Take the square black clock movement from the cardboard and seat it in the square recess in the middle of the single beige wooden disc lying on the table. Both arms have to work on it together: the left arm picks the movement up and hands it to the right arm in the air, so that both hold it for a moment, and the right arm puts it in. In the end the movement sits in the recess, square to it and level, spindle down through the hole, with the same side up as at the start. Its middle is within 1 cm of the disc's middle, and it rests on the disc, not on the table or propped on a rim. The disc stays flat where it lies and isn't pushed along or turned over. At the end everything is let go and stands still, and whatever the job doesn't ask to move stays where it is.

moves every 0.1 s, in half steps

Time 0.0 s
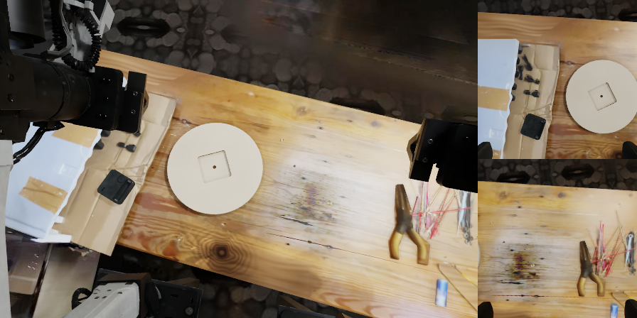C572 R568603284507588547598502481094 L456601308507588547598502481094

L493528495493504503476
L484556491487508509476
L477580488482512512487
L471582487483516516500
L470574490487516517500
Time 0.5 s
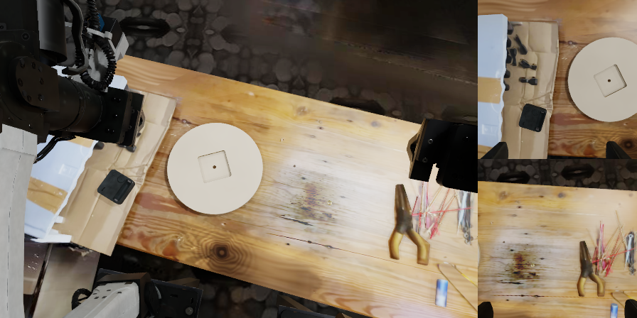C572 R568603284507588547598502481094 L455614306507593536597502477071

L477548494492514514500
L474548493493514516500
L470556493491516516500
L465576486485516517500
L470556490488512514500
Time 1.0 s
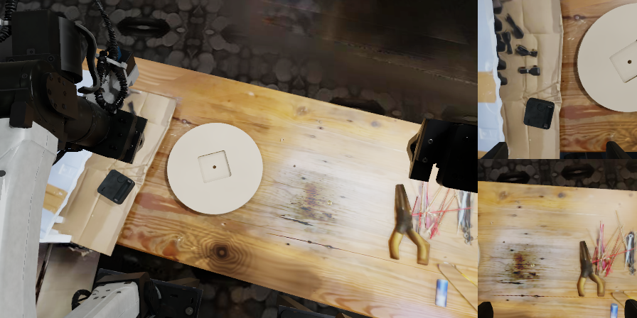C572 R568603284507588547598502481094 L451629303503597526594505467071

L470556493489514516500
L468564494487514517500
L465586488479516518500
L470566490483512516500
L468564492483514516500
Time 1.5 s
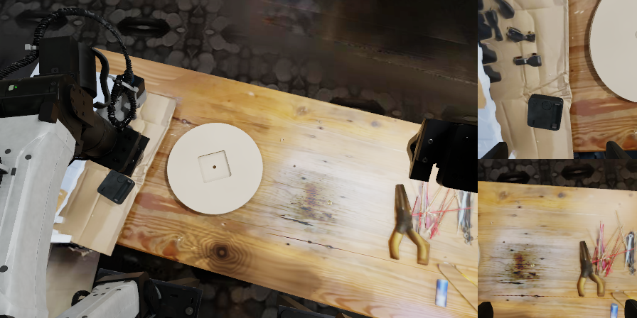C572 R568604284507588547598502481094 L448642302498599516591509460071

L468562492485514515500
L467570488483514516500
L471564485482512514500
L476542490488510512500
L478532492490508510500
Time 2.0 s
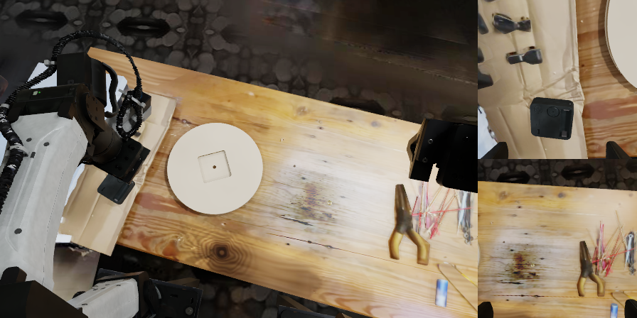C572 R568604284507588547598502481094 L445653300493599509588510453071

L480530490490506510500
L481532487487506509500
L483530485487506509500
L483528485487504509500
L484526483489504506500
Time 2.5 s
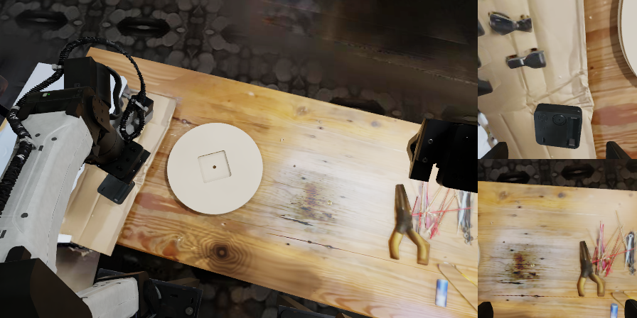C572 R568604284507588547598502481094 L443657301490599508586513451071

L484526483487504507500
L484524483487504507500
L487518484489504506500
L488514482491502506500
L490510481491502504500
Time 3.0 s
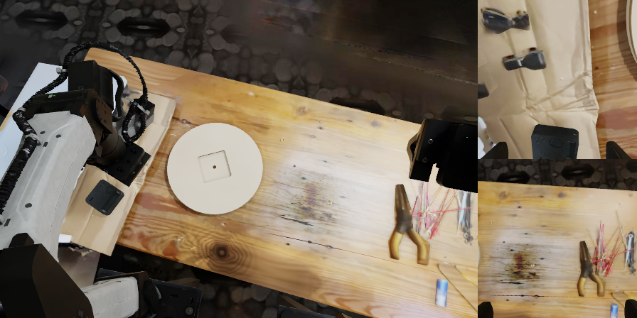C572 R568604284507588547598502481094 L442660301488599506585513449071

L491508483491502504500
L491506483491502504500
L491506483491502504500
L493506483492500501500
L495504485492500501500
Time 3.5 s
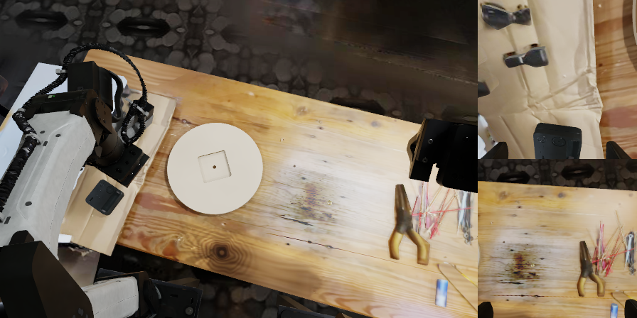C572 R568604284507588547598502481094 L441661301487599505585514448071

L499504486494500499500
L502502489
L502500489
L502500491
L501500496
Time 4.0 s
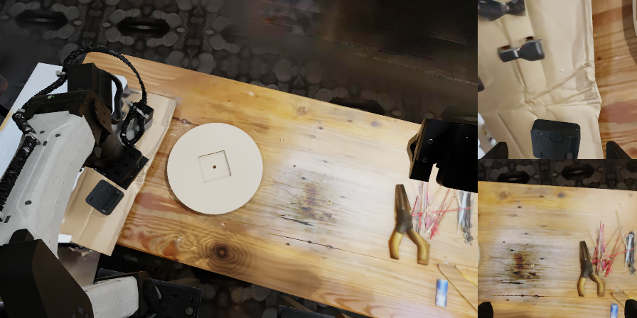C572 R568604284507588547598502481094 L441661299487599503584513448071

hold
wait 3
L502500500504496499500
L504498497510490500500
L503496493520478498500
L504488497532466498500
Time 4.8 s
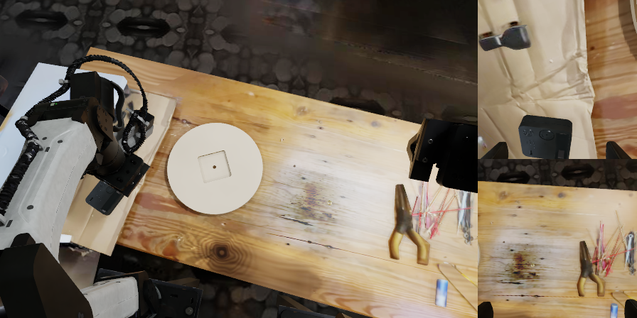C572 R568604284507588547598502481094 L441663295487599501586512451071

L501480508545458500500
L503480514549452499500
L501482516548450497500
L501482518550450497500
L502480520552450496500
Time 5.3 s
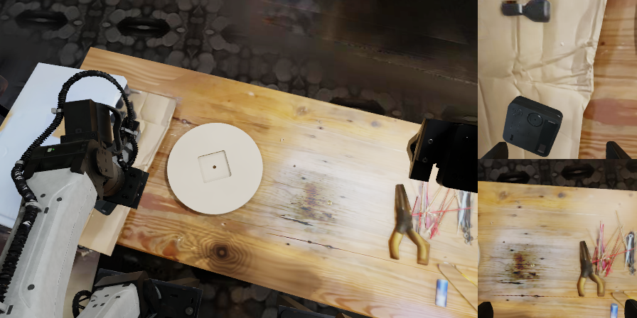C572 R568604284507588547598502481094 L441662290484597516595519477071

L502478520552448496500
L502476522554450496500
L500476522553448498500
L498476521553450498510
L494476522553448500510
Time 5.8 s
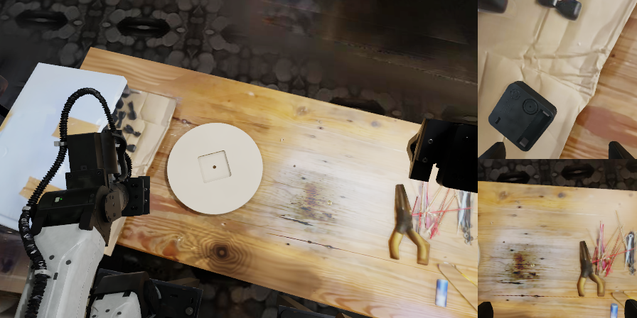C572 R568604284507588547598502481094 L440661287479592532598519509078

L488476521555448500506
L488476521555448500500
L486476521555446500500
L484474521555446500500
L483474519557446499500
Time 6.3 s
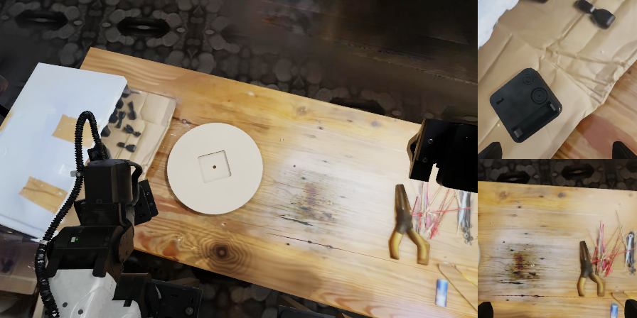C572 R568604284507588547598502481094 L439661283469584544592515538080

L481472518557444499500
L483470517559444499500
L481468516559444499500
L480470514561442499500
L480470512561442499500
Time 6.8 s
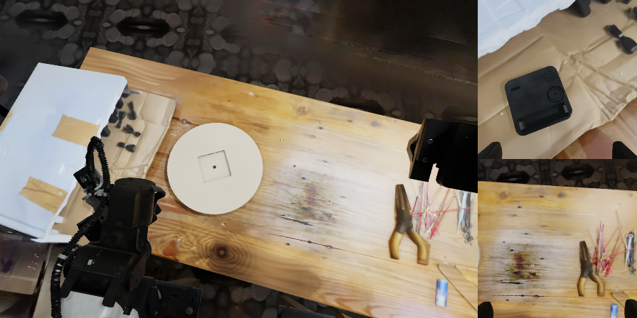C572 R568604284507588547598502481094 L437661280455573551578504562080

L481468510560442497500
L481466508562442496500
L481468508557448497500
L480476504546456497500
L482478503535468500500
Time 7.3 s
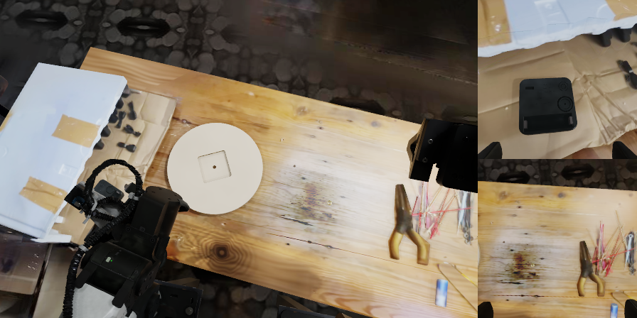C572 R568604284507588547598502481094 L436660278444563554562489578080

L487478505527478501500
L491480508521486502500
L494482509516490501500
L496482509516494501500
L496482509515494501500
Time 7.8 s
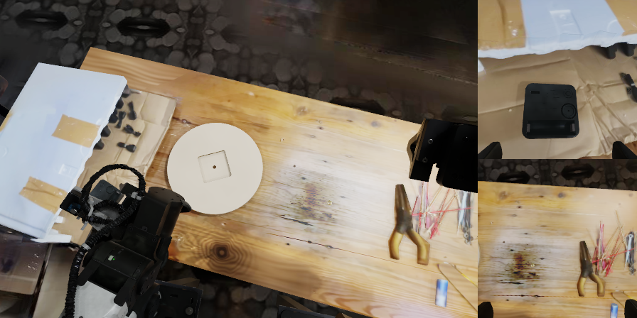C572 R568604284507588547598502481094 L434659278440559553555483582080

L498484509513496502500
L499488506508498500500
L501492506506500501500
L503494506
L503496506
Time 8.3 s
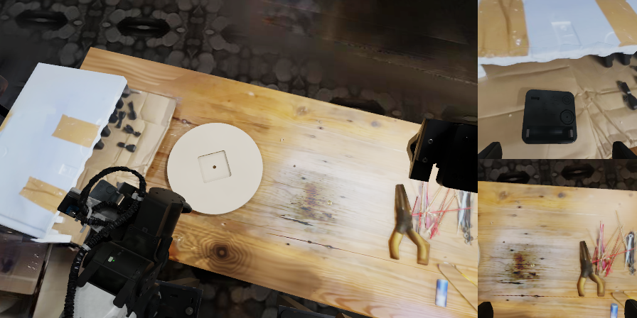C572 R568604284507588547598502481094 L433658278438557554554481582080

L503498504
hold
hold
hold
L499506504
L497514505
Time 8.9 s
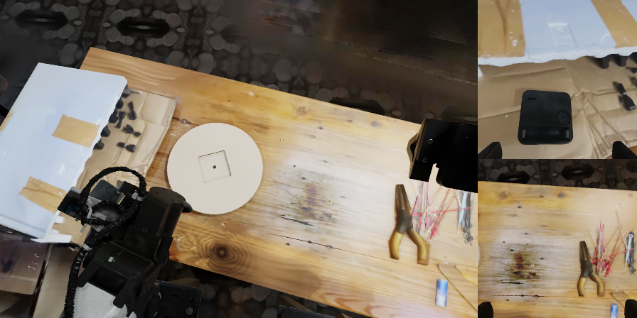C572 R568604284507588547598502481094 L434657279439556556554478581080

L493526507
L490536510496504501500
L490538512492506501500
L495538515488508500500
L503528516487510498500
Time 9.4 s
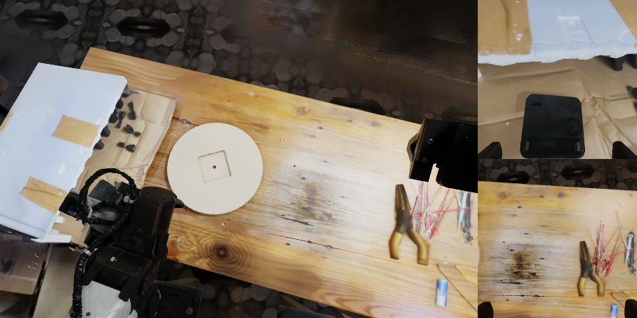C572 R568604284507588547598502481094 L431662279436555554553481583080

L505528515484510499500
L505526513484510499500
L502528510480508500500
L501528508478506500500
L501526508474504501500
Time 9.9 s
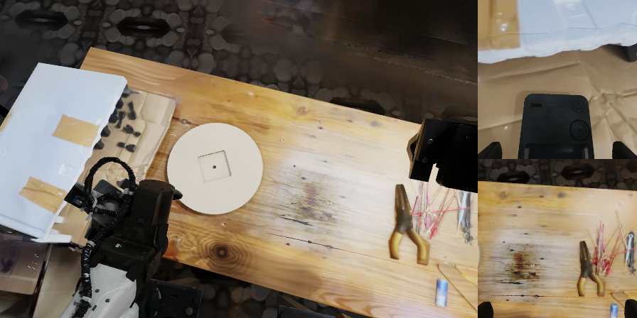C572 R568604284507588547598502481094 L430666281435558549554490584080

L504518509479504498500
L505508515483502497500
L506502519487502496500
L506500519491502496500
L507502515493502495500
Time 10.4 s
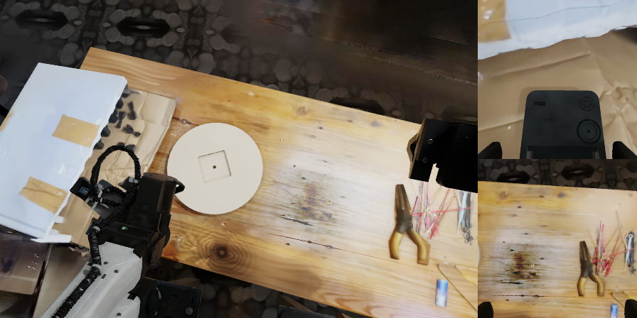C572 R568604284507588547598502481094 L429669280433562540553503585080

L506500511495504495500
L507498513499504494500
L509498513499504494500
L509498513499504494500
L506498511499504494500
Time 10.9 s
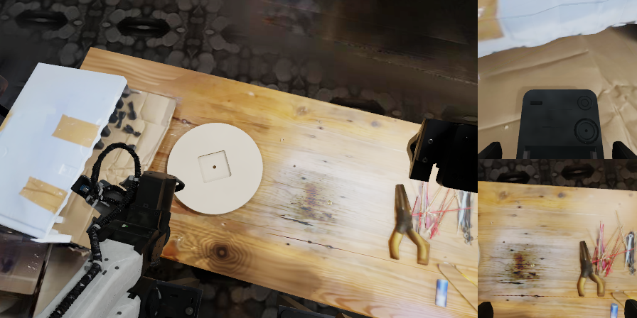C572 R568604284507588547598502481094 L429669281434563540554503584080

L503500507
hold
hold
hold
hold
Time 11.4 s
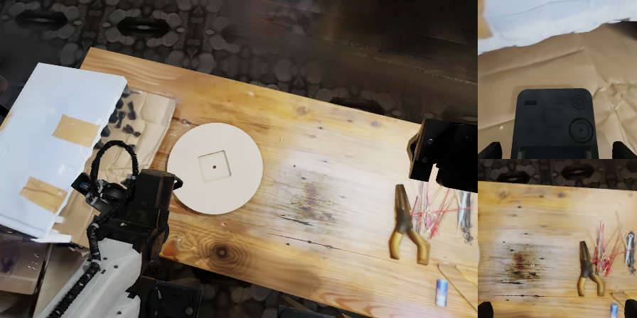C572 R568604284507588547598502481094 L430670282435565540555503584080

hold
L500498500500498500460
L500498500500498500460
L500500498500498500478
L499502496500498500485
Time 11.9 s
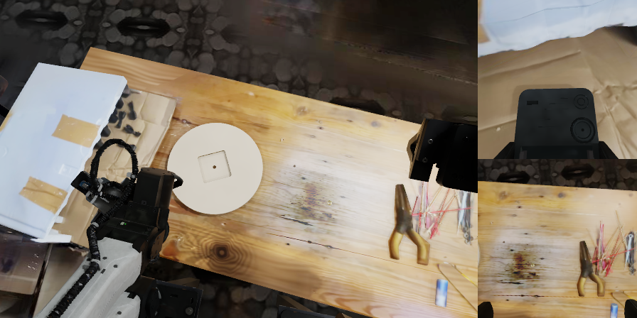C572 R568604284507588547598502481094 L430669282435564541555502584057

L499504494498498502485
L499502494498498502485
L505494493502500500490
L509482492506500499490
L522460490514502497490
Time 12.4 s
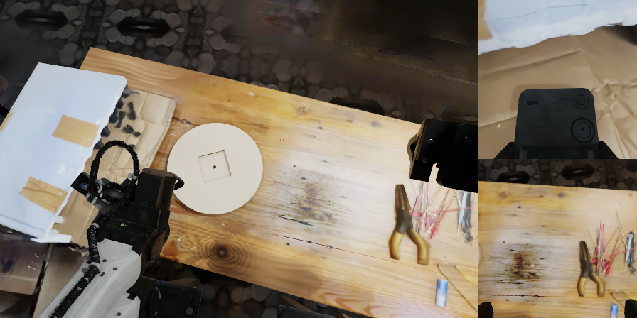C572 R568604284507588547598502481094 L431668282437565542555499583057

L532442486518502497490
L539436482518504499490
L538440476517504503490
L543460482510512510490
L549472493511520514490
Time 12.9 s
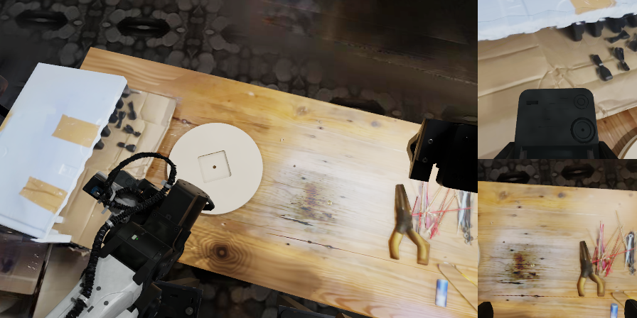C572 R568604284507588547598502481094 L444658283447561558565486575057

L558480505511526516490
L564484516513530516490
L541484515513520514490
L547480522516522511490
L561478529518528509490
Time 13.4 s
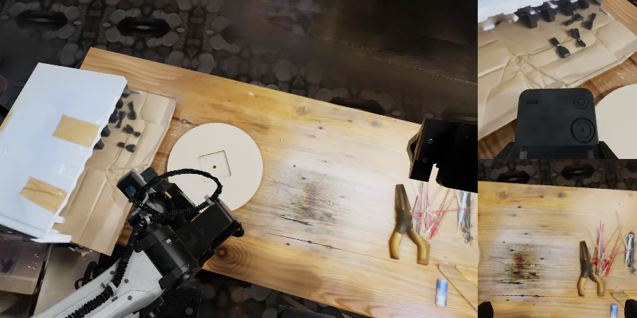C572 R568604284507588547598502481094 L456658286455556569579489560057

L554480528516526507490
R483512507496500501486 L561480531516530509490
R468524516494502503486 L570480534516536511490
R470524516494502503492 L560482527514532512490
R464534523493506503500 L556484526512528512490
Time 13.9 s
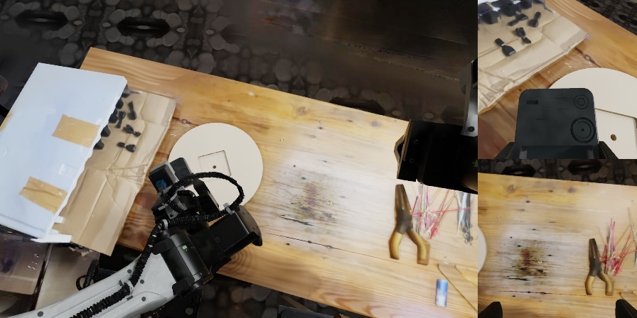C572 R563606285504589545599503483081 L469656291469552580590488543057

R459538532493510503500 L552486525513528514490
R444550539489510504500 L557488524513530516490
R464540533492510501500 L542488518512524512490
R468540535494514501500 L542492516510524512490
R462540536494514501500 L544494518510526512490
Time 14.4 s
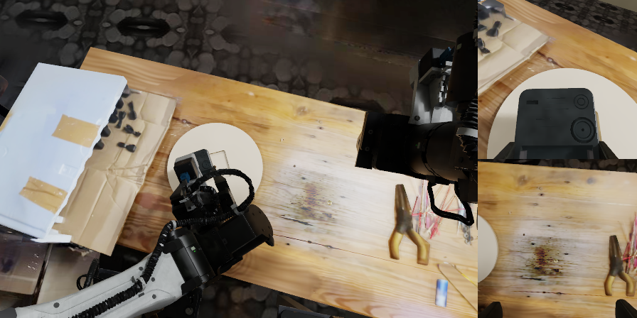C572 R552614290502592538598505483081 L480654295480547586595489528057

R449548540490514502500 L552498519511532514490
R460540534492512501500 L541502513509526513490
R464542533492514501500 L547500513508528511490
R460542534494514501500 L556500514508530509490
R446550539490512502500 L564502514508536509490
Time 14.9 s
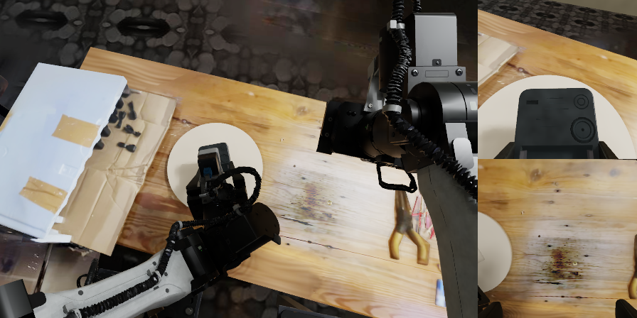C572 R542622295501595532598506480081 L488653299490542590599494514057

R457544533492510501500 L551504509505530507490
R459544532492510501500 L555500510507532505490
R455542533492512501500 L561498513507534505490
R442550538490510502500 L570500513507538507490
R455540531492508501500 L555498510507530505490
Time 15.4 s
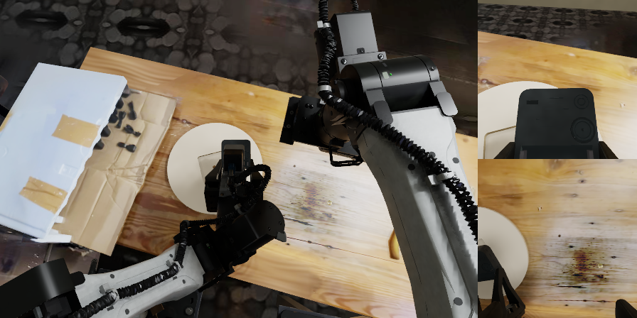C572 R532630299499597524597507477081 L498654302502540592600498498057

R458532535496510503500 L555494510507530503490
R460522536498510502500 L555490510508528500490
R452524538498508502500 L555490512508530500490
R454526535496506503500 L553488512508526500490
R462520528496508503500 L549482513508524499490
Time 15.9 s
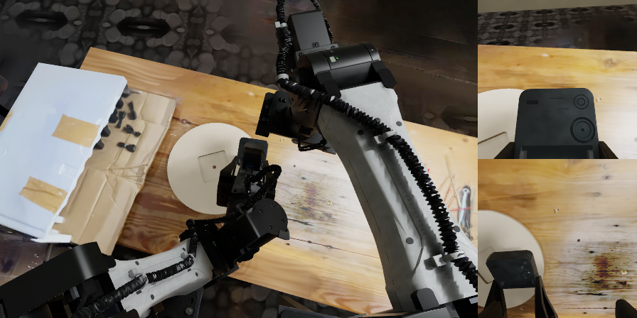C572 R523639304498598518596506475081 L507655303515539591598503483057

R477508521500506502500 L537480511507518497490
R479504518501506504500 L535478512507514495490
R479504516 L530480510507512495490
R477508517498504502500 L530482510507512495490
R475510517 L528482509507512495490
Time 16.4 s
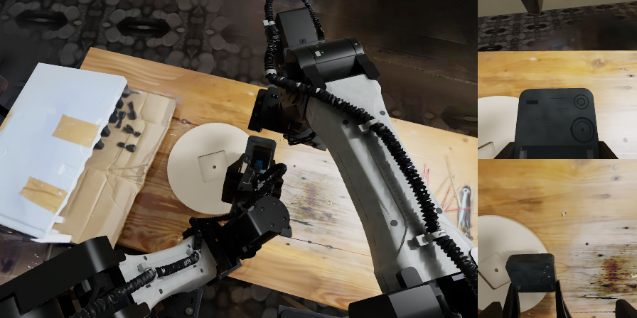C572 R521640306498598518596507472081 L510655304519539590597505478057

R474510515497502505500 L526482509507512493490
R476510515 L526480509507512493490
R476508515 L526480509507510493490
R480506512 L524482510507510495490
R483502509 L522482508507508493490
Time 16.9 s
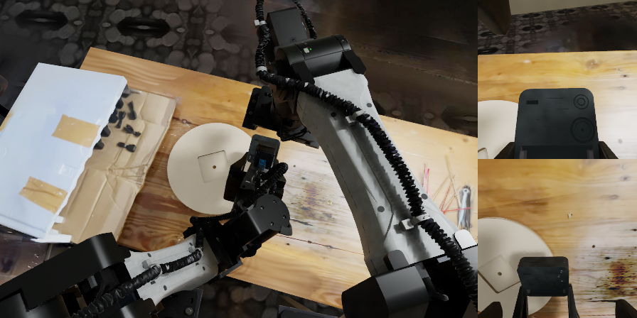C572 R518642308498599516596506472081 L512655305522538590596505474057

R487500509 L520482506507506493490
R487498507 L518482507507506493490
R487498507 L518482507505506493490
R489498506 L518482507505506493490
R491500504 L513484506505504493490
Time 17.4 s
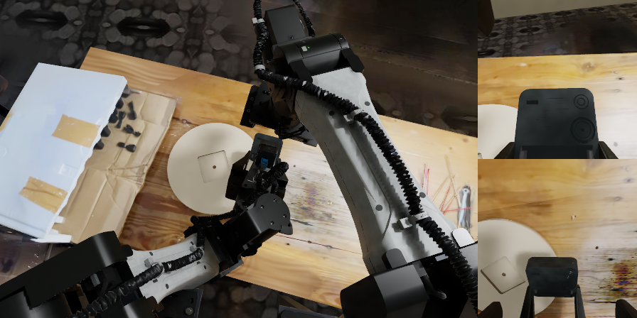C572 R518642309497599517596507472081 L513654305524537590596504473057

R494502501 L509488504503504495490
L504494501
hold
hold
hold
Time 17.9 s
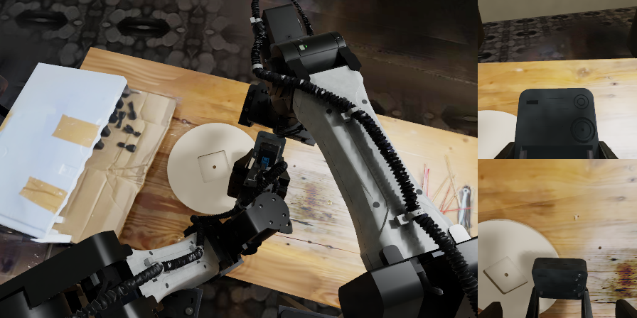C572 R517642309497599517595508471081 L514653306526535590596503471057

hold
R500512498496500499500
R499524496491500498500
R499538496487500496500
R499542494487500494500
R499538494489500496500
R499522494493500497500
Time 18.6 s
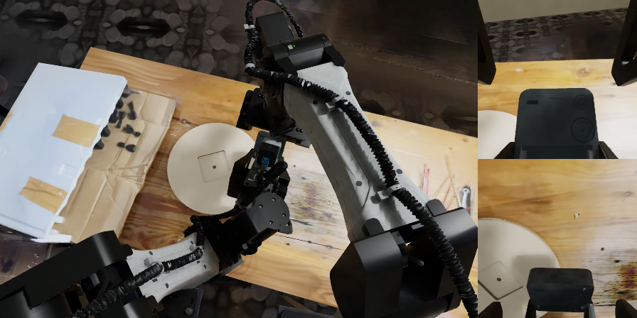C572 R516648309499599510596504471081 L514653306526535590596503471057

R501520494493500497500
R503522493493500497500
R501526494491500498500
R501526494491500498500
R501524494493500497500
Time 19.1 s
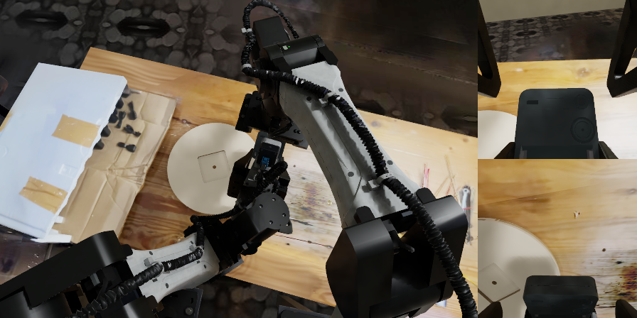C572 R516652309500600507596502471081 L514653306526535590596503471056

R501520494495500497500
R501518494495500497500
R503516493
R503516493
R503512495
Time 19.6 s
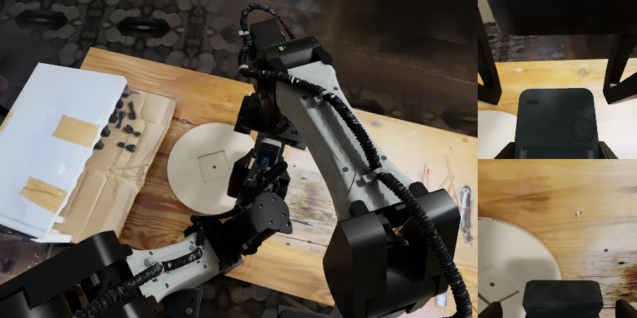C572 R515653308500600506596502471081 L514653306526535590596503471056

R503510495
R503510495
R503510495
R503510495
R503510495
R503510493
R503508495
R503504495
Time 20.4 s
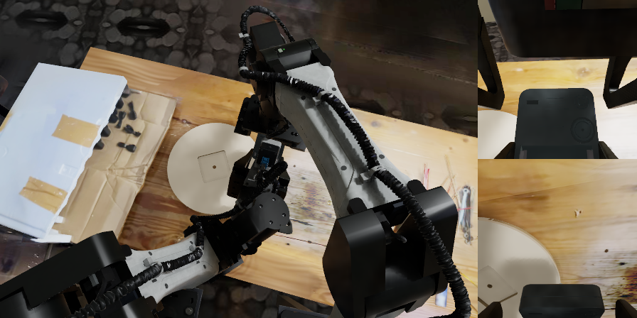C572 R516654308500600505596501471081 L514653306526536590596503471056

hold
hold
hold
hold
R502498500500500500460
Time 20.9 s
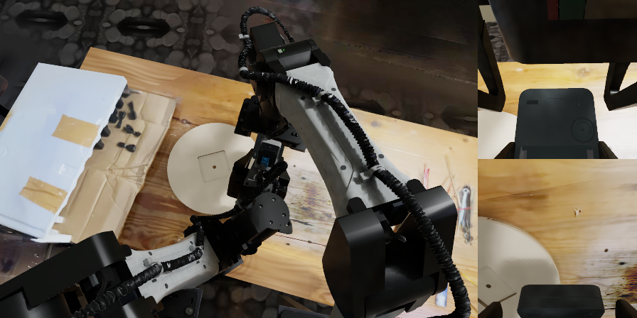C572 R516655308500600504596501471072 L514653306526536590596503471056

R500498500500500500460
R500498500500500500477
R500498500500500500485
R500498500500500500485
R500498500500500500485
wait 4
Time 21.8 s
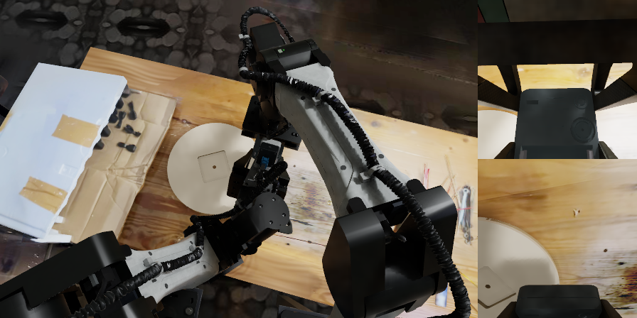C572 R516655308501600504596501471056 L514653306526536590596503472056

L502500500500500500525
L502500500500500500525
L502500500500500500519
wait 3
L495502487
L490504471
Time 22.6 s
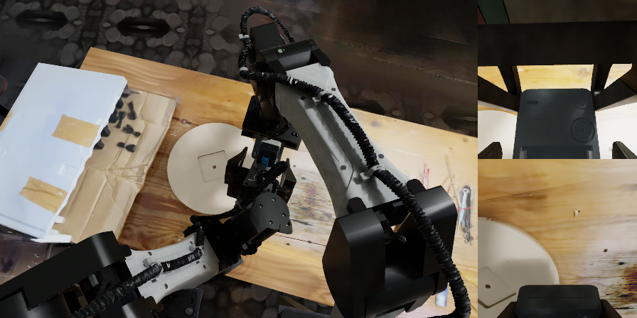C572 R516655308501600504596501471056 L514652305526535590596503471080

R501498506 L472498450
R502498512 L449498436494494503500
R492502512496492501490 L424488455489490506500
R481508510492486501490 L409480481483486509500
R476512503490482500490 L407492493479488516500
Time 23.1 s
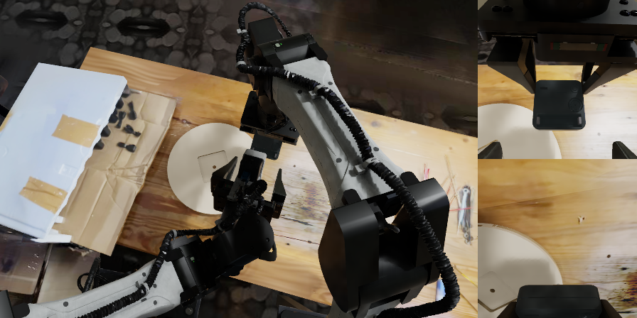C572 R515655310501600505596501471056 L509644298529533590595497470080

R464516491486476501490 L406504498472490522500
R454516482482470501490 L418504495468496524500
R449518479480468502490 L426492498469500520500
R449520477480466502490 L430484495469502518500
R448520475478466500490 L429486493469506518500
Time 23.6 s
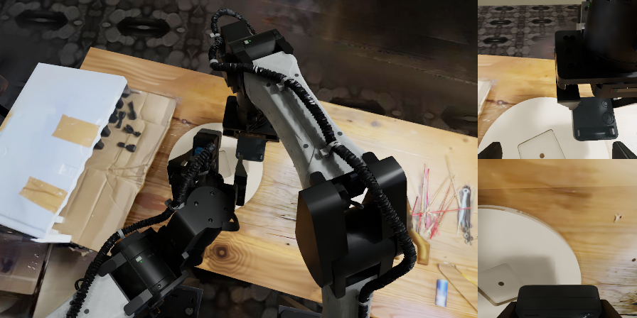C572 R506659309501600496599499487056 L489636301518545588598498481080

R450518473478466500490 L435486492469508518500
R450518473478466500490 L437482492468510516500
R454518470478466500490 L445480490470512514500
R460516471478468500490 L451478489472512512500
R472512473480474502490 L471488487477514508500
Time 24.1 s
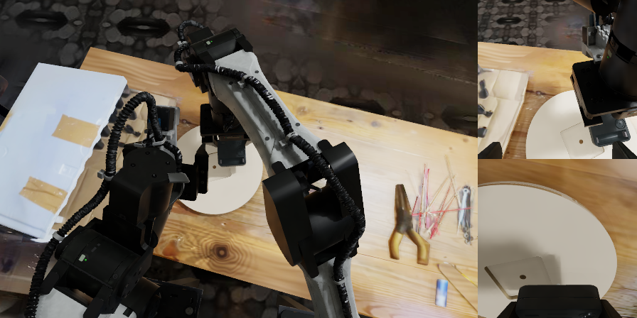C572 R496662307502599488600498506056 L473629302511557581599501486080

R474512472480476500490 L485492487481516506500
R474512472480476500490 L494498489485516505500
R471512475482476499490 L493494493489512504500
R472514471480478500490 L493488497491510504500
R480510471482480499490 L496490499492508501500
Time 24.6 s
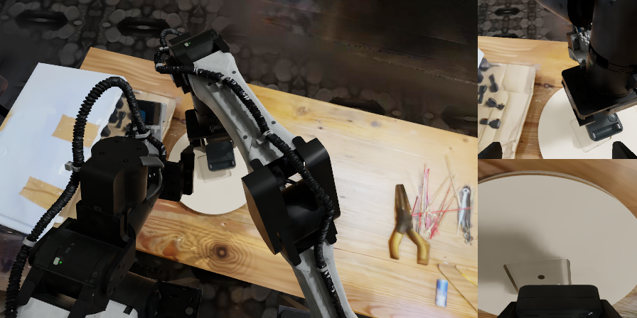C572 R490664306504598483599499516056 L470627301512562578599502483080

R489506476484486501490 L498492500494508501500
R493504475485486499490 L504498499494508501500
R492504477485486499490 L506498499496508501500
R486506478485486499490 L506496501498506500500
R485510476484484499490 L505496503
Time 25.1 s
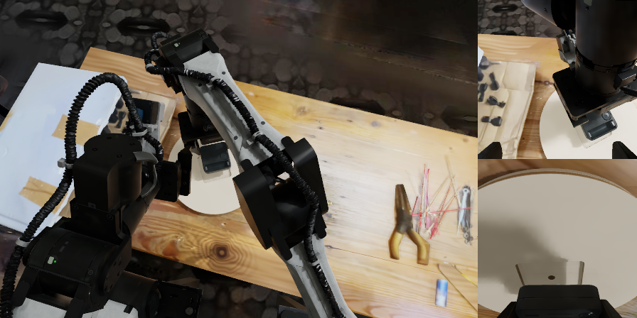C572 R488665305505598480598500522056 L469627300513563576598501482080

R491508475485488499490 L505496503
R501504473485490499490 L505496503
R507500472485494497490 L503496504
R507500474485494499490
R508500476487494498490
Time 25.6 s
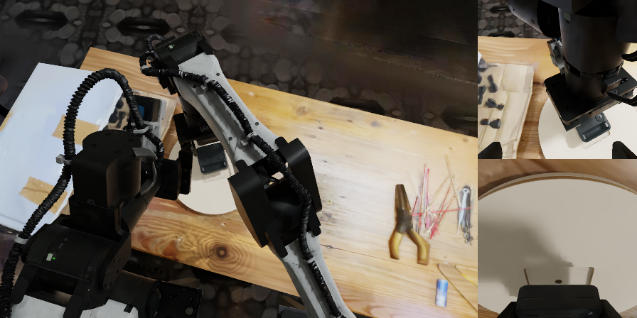C572 R486666305505598479597501525056 L470626301514564576598501480080

R508500476487494498490
R508500476487496496490
R510500478487498496490
R510498480489498494490
R512496479491500494490
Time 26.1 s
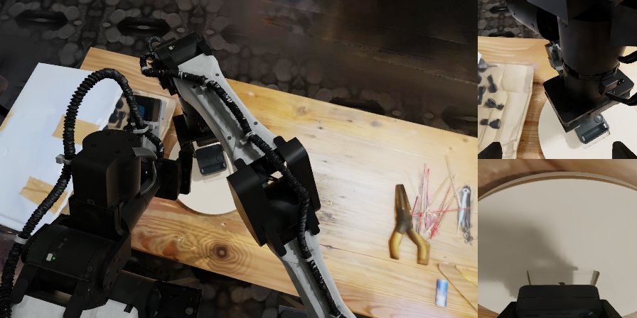C572 R485667304504597477596503527056 L470626301514564576598501480080

R512492479491500494490
R512490479491500494490
R512490479491500494490
R514490479491500494490
R514492477491500494490
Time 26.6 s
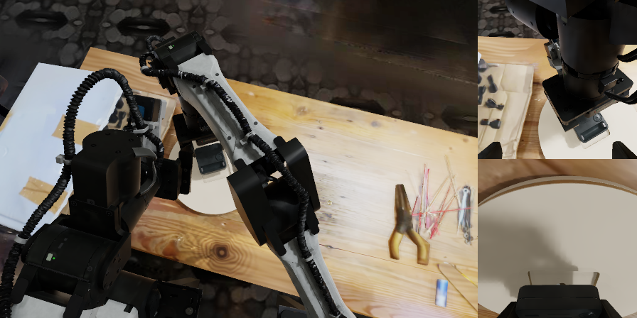C572 R485667305503597478596503528056 L470626301514564576598501480080

R516492477491500494490
R516494477489500494490
R516494477489500494490
R514492477491500494490
R514494477491500494490
R514494477491500494490
R514492477491500494490
R512490479491500494490
R513488481493500495490
R513488481493500495490
R513488481493500495490
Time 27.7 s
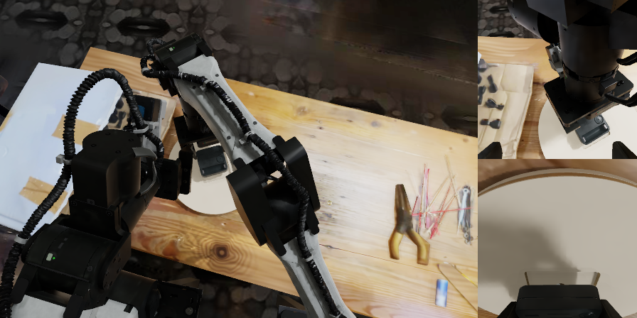C572 R485668304504597476596502528056 L470626301514564576598501480080

R511486484493500495490
R509486484493500495490
R509486484493500495490
R510488486493506495490
R508490488493510495490
R509496492493516495490
R509502494493520495490
R511504492491518496490
R508510490489514494490
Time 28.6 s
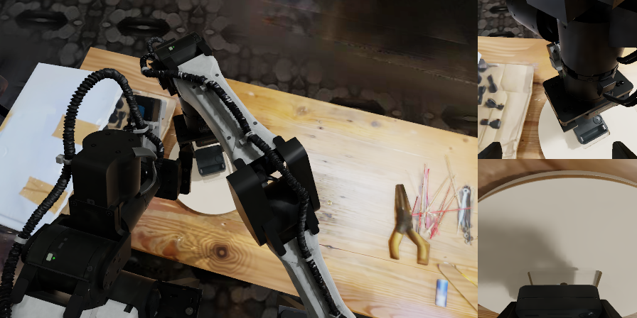C572 R485668304503597477597502524056 L470626301514564576598501480080

R508516490489512494490
R510518490489510494490
R515528483486510490490
R515530483484508491490
R515530483484508491490
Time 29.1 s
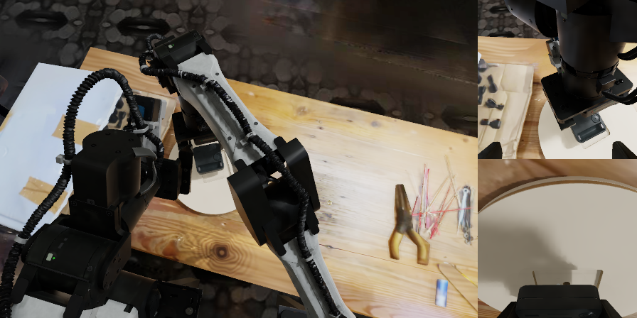C572 R484667305502598478597503522056 L470626301514564576598501480080

R515530483484508491490
R515530483484508491490
R515530485486508490490
R515530485486506490490
R515524485486506492490
R514512487489504494490
R512498490493504495490
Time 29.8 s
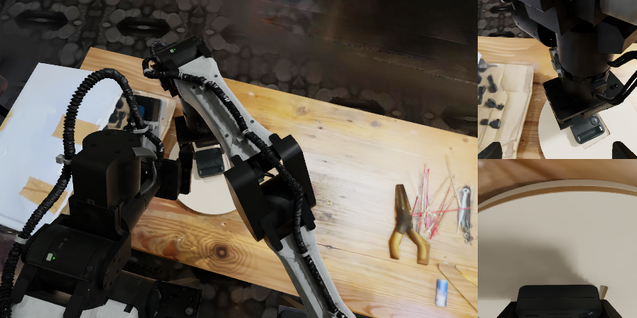C572 R484671304503597474598502520056 L470626301514564576598501480080

R510494488495502495490
R510494486493500495490
R510494486493498495490
R510494486493498495490
R511496484493498495490
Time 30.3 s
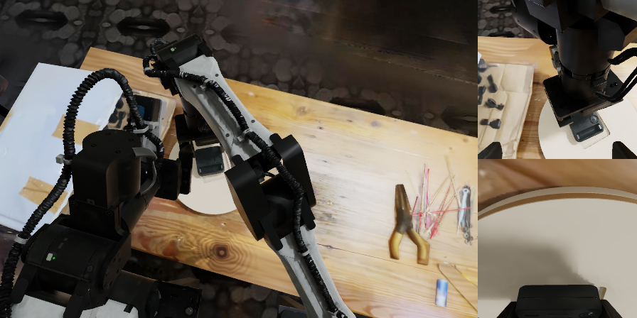C572 R484671305503597475598502518056 L470626301514564576598501480080

R511496482493498495490
R511496482493498495490
R511496482493498495490
R511496482493498495490
R511496484493500495490
R511496484493500495490
R511496484493500495490
R511496484493500495490
R509496484493500495490
R509494484493498495490
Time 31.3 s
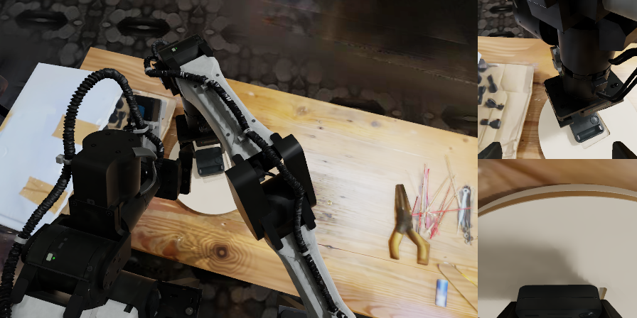C572 R484671305502597474598503518056 L470626301514564576598501480080

R509494484493498495490
R509494484493498495490
R509494484493498495490
R509494484493498495490
R510494486493500495490
R510494486493500495490
R512494486493500495490
R510494486493500495490
R509494484493500495490
R509494484493500495490
R510494486493500495490
R512494486493500495490
R510494486493500495490
R509494484493500495490
R509494484493498495490
R510494486493500495490
R512494486493500495490
R512494486493500495490
R509494484493500495490
R509494484493498495490
R509494484493500495490
R512494486493500495490
R512494486493500495490
R509494484493500495490
R509494484493500495490
R509494484493500495490
R512494486493500495490
R512494486493500495490
R510494486493500495490
R509494484493500495490
R509494484493500495490
R509496484493500495490
R509496484493500495490
R509496484493500495490
R509496484493500495490
R509496484493500495490
R509496484493500495490
R511496484493500495490
R511496484493500495490
R511496484493500495490
R509496484493500495490
R509496484493500495490
R511496484493500495490
R511496484493500495490
R511496484493500495490
R509496484493500495490
R509496484493500497490
R510496486493500497490
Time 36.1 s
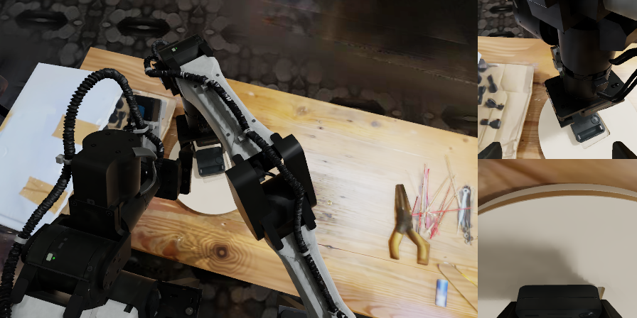C572 R485671304503596474598502518056 L470626301514564576598501480080

R510496486493500497490
R506494489495500497490
R506494489495500497490
R506494489495500497490
R506494491495500497490
R506494491495500497490
R506494491
R506494491495500497490
R506494491495500497490
R506494491495500497490
R506494491
R506494489495500497490
R506494489495500497490
R506494491495500497490
R506494491495500497490
R506494491495500497490
R506496489493500497490
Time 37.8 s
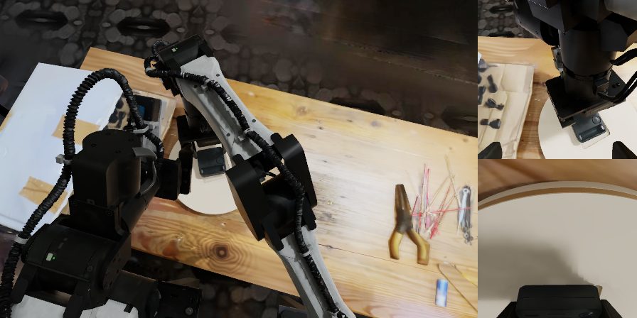C572 R485671305504597474598501518056 L470626301514564576598501480080

R506496487493500497490
R505496485491500498490
R507498482491500498490
R507498484491500498490
R507500482491500498490
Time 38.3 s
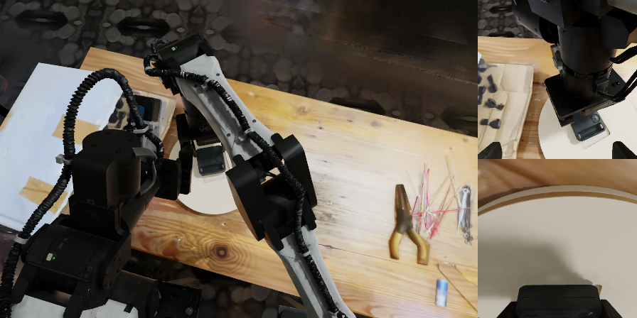C572 R485670305503597475598501518056 L470626301514564576598501480080

R507500482491500498490
R507500482491500498490
R509500482491500496490
R509500482491500496490
R509500482491500496490
R509502482491500496490
R509504484491500496490
R509506482491500496490
R509510482489500494490
R509512482489500494490
R509514484489500494490
R507510484491502496490
R507510484491500496490
R507510484491500496490
R507510484491500496490
R507510484491500496490
R507510484491500496490
R510510486491502496490
R510510486491502496490
R507510484491500496490
R507510484491500496490
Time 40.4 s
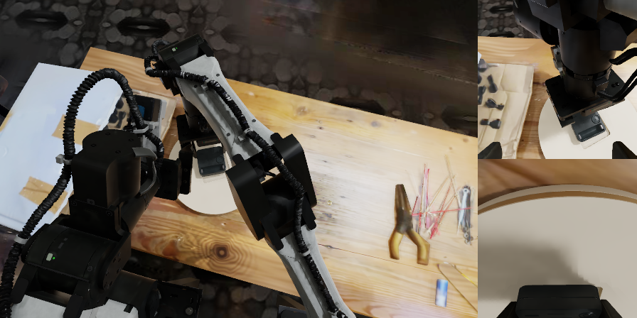C572 R485671305503597474598501518056 L470626301514564576598501480080

R506506489493500497490
R507502493495500497490
R503498495500500498490
R502494500502500500490
R505494495502494500490
R506494491500490500490
R508492488500486498490
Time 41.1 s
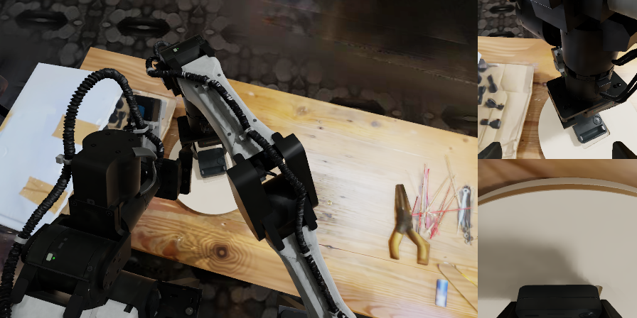C572 R486671304503596473598502520056 L470626301514564576598501480080

R508492488502486498490
R506492491502488498490
R505492493502492498490
R497482507508494500490
R497482507508496500490
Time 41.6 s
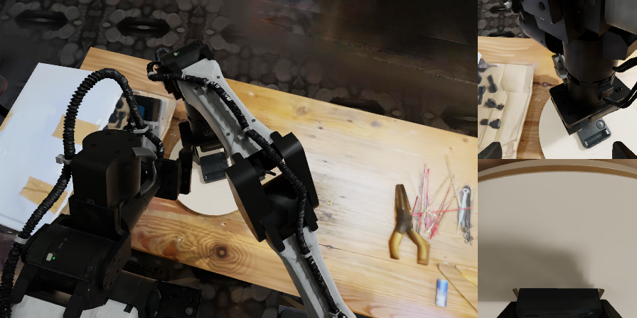C572 R487672302505595470597502524056 L470626301514564576598501480080

R497482507508496500490
R497482507508496500490
R497482507508496500490
R497482507508496500490
R498484509508498500490
R498484509507498503490
R498484509507500503490
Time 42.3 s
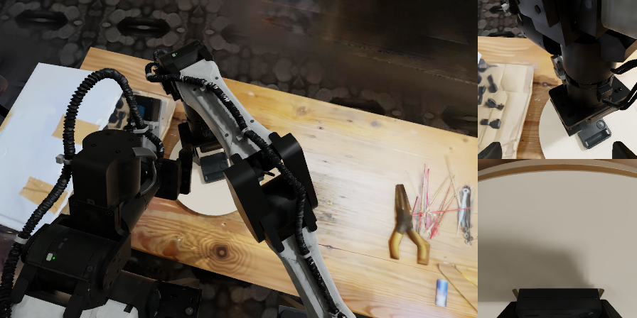C572 R487672302507595471597501526056 L470626301514564576598501480080

R498484509507500503490
R496484509507500503490
R496486509507500503490
R495490507
R497496507
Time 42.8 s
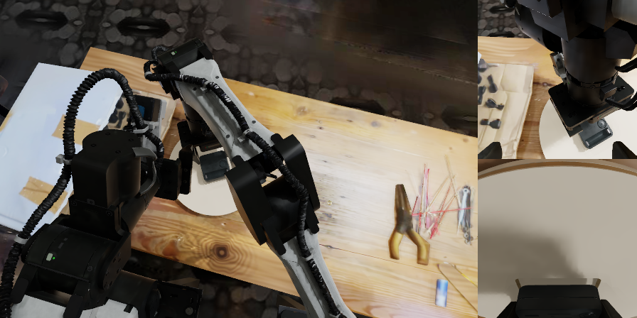C572 R487670302506596473596501526056 L470626301514564576598501480080

R497500507
R497502507
R497504505
R497504505
R497504507
R497504505
R497504505
R497504505
R497504505
R497506505
R497508505
R497510505500500500490
R497514505
R497516505
R497520505
R497522505498500498490
R497524505
R497524505
R498524502
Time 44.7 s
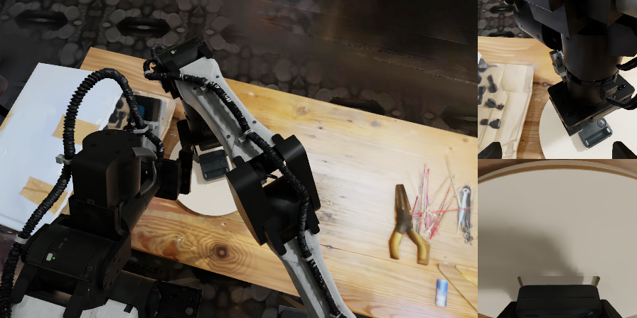C572 R487670302506596473596501526056 L470626301514564576598501480080

R498526502
R498526502
R500524502
R500520500
R500512502
R498502502
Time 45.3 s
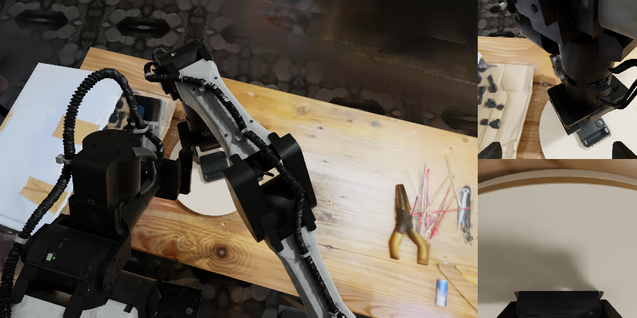C572 R487672302507596472597501526056 L470626301514564576598501480080

hold
hold
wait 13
R500502502500500502524
R498502502500500502524
R500502502500500500519
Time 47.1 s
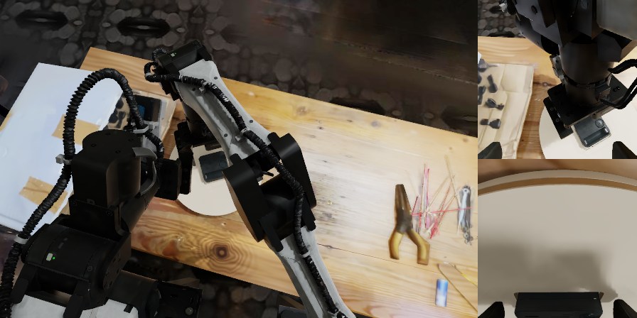C572 R487673302507596471597501526078 L470626301514564576598501480080

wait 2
R498496502
R498496502
R498484502505500503500
R498472502507500505500
R507454503509502506500
R513436504514504508500
R540428505516508507500
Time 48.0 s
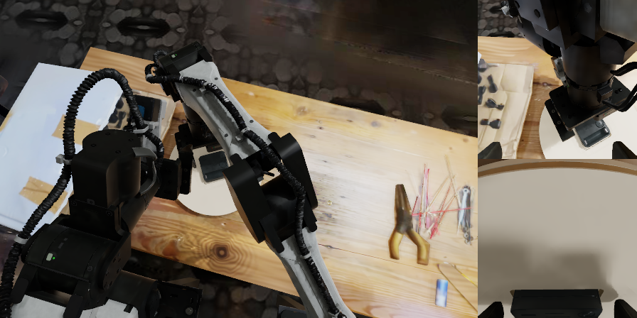C572 R488672301507595471597500526079 L470626301514564576598501480080

R561424509520512508500
R566432516520514506500
R569444521520514506500
R559456519518512507500
R553462510515508505500
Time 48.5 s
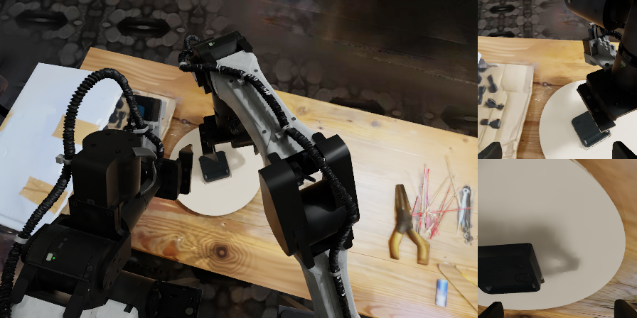C572 R500665301504597474599500516079 L470626301514564576598501480080

R545460512515506505500
R531460512515504505500
R527462511515504505500
R524466508515502503500
R525466505513502504500
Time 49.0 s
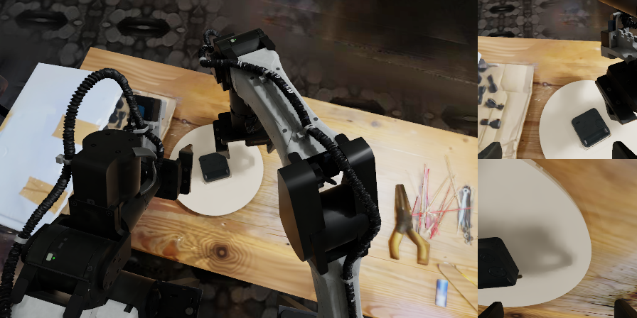C572 R506663302503597476599500513079 L470626301514564576598501480080

R524466508513502504500
R524466508513502504500
R523466506513502504500
R522466506513502504500
R515466505513502504500
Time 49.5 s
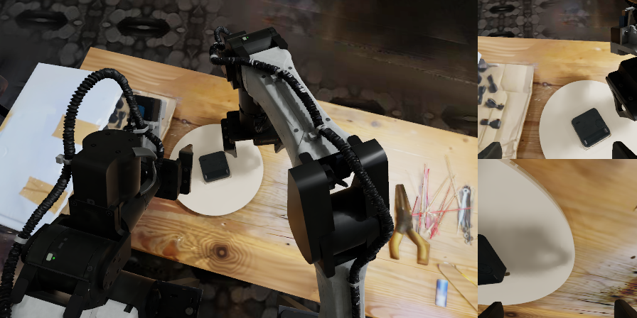C572 R509662302503597477599500511079 L470626301514564576598501480080

R511468506513502504500
R507472505513500504500
R507472505511500504500
R507472505511500504500
R505472505511500504500
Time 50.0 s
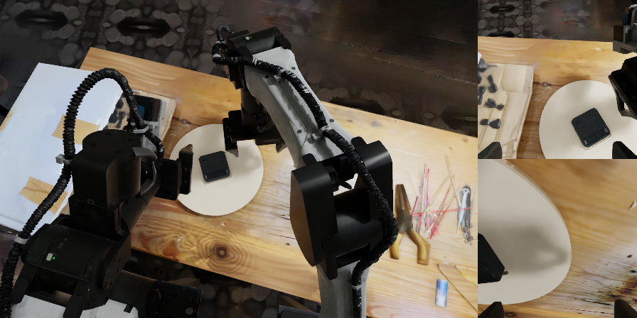C572 R510661302503598478599500511079 L470626301514564576598501480080

R505474505511500504500
R503482506509500502500
R501494504
R500504502
R500506500
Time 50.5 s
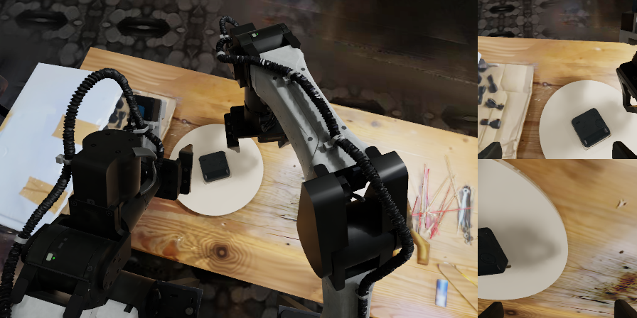C572 R510657303501599484599501510079 L470626301514564576598501480080

R500506498
R500506498
R500504498
hold
hold
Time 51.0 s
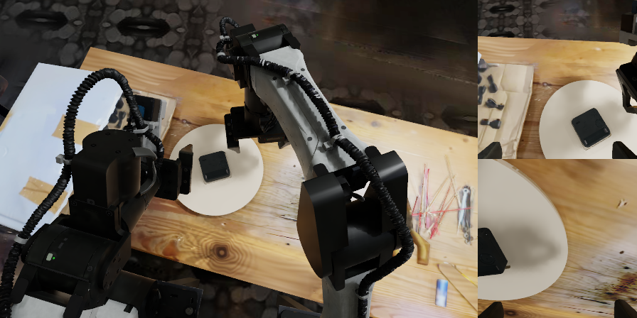C572 R511658303501599483599501510079 L470626301514564576598501480080

hold
hold
hold
hold
hold
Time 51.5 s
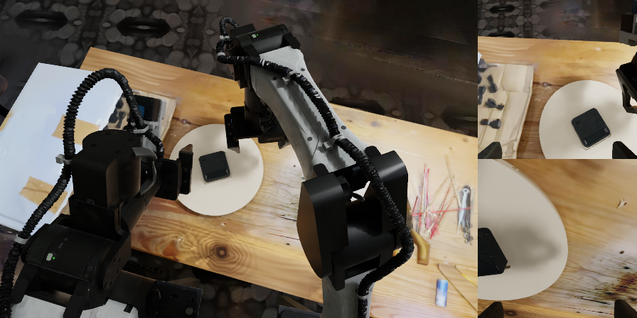C572 R511658303501599483599501510079 L470626301514564576598501480080

hold
hold
hold
hold
hold
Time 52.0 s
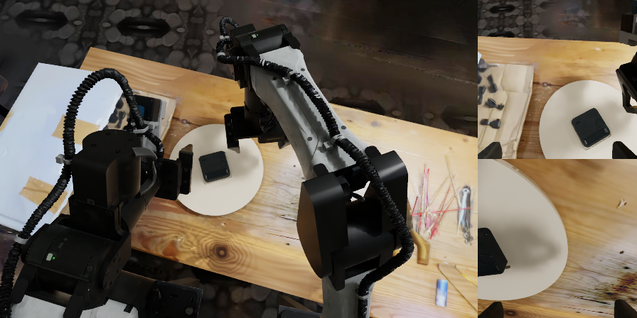C572 R511658303501599483599501510079 L470626301514564576598501480080

done
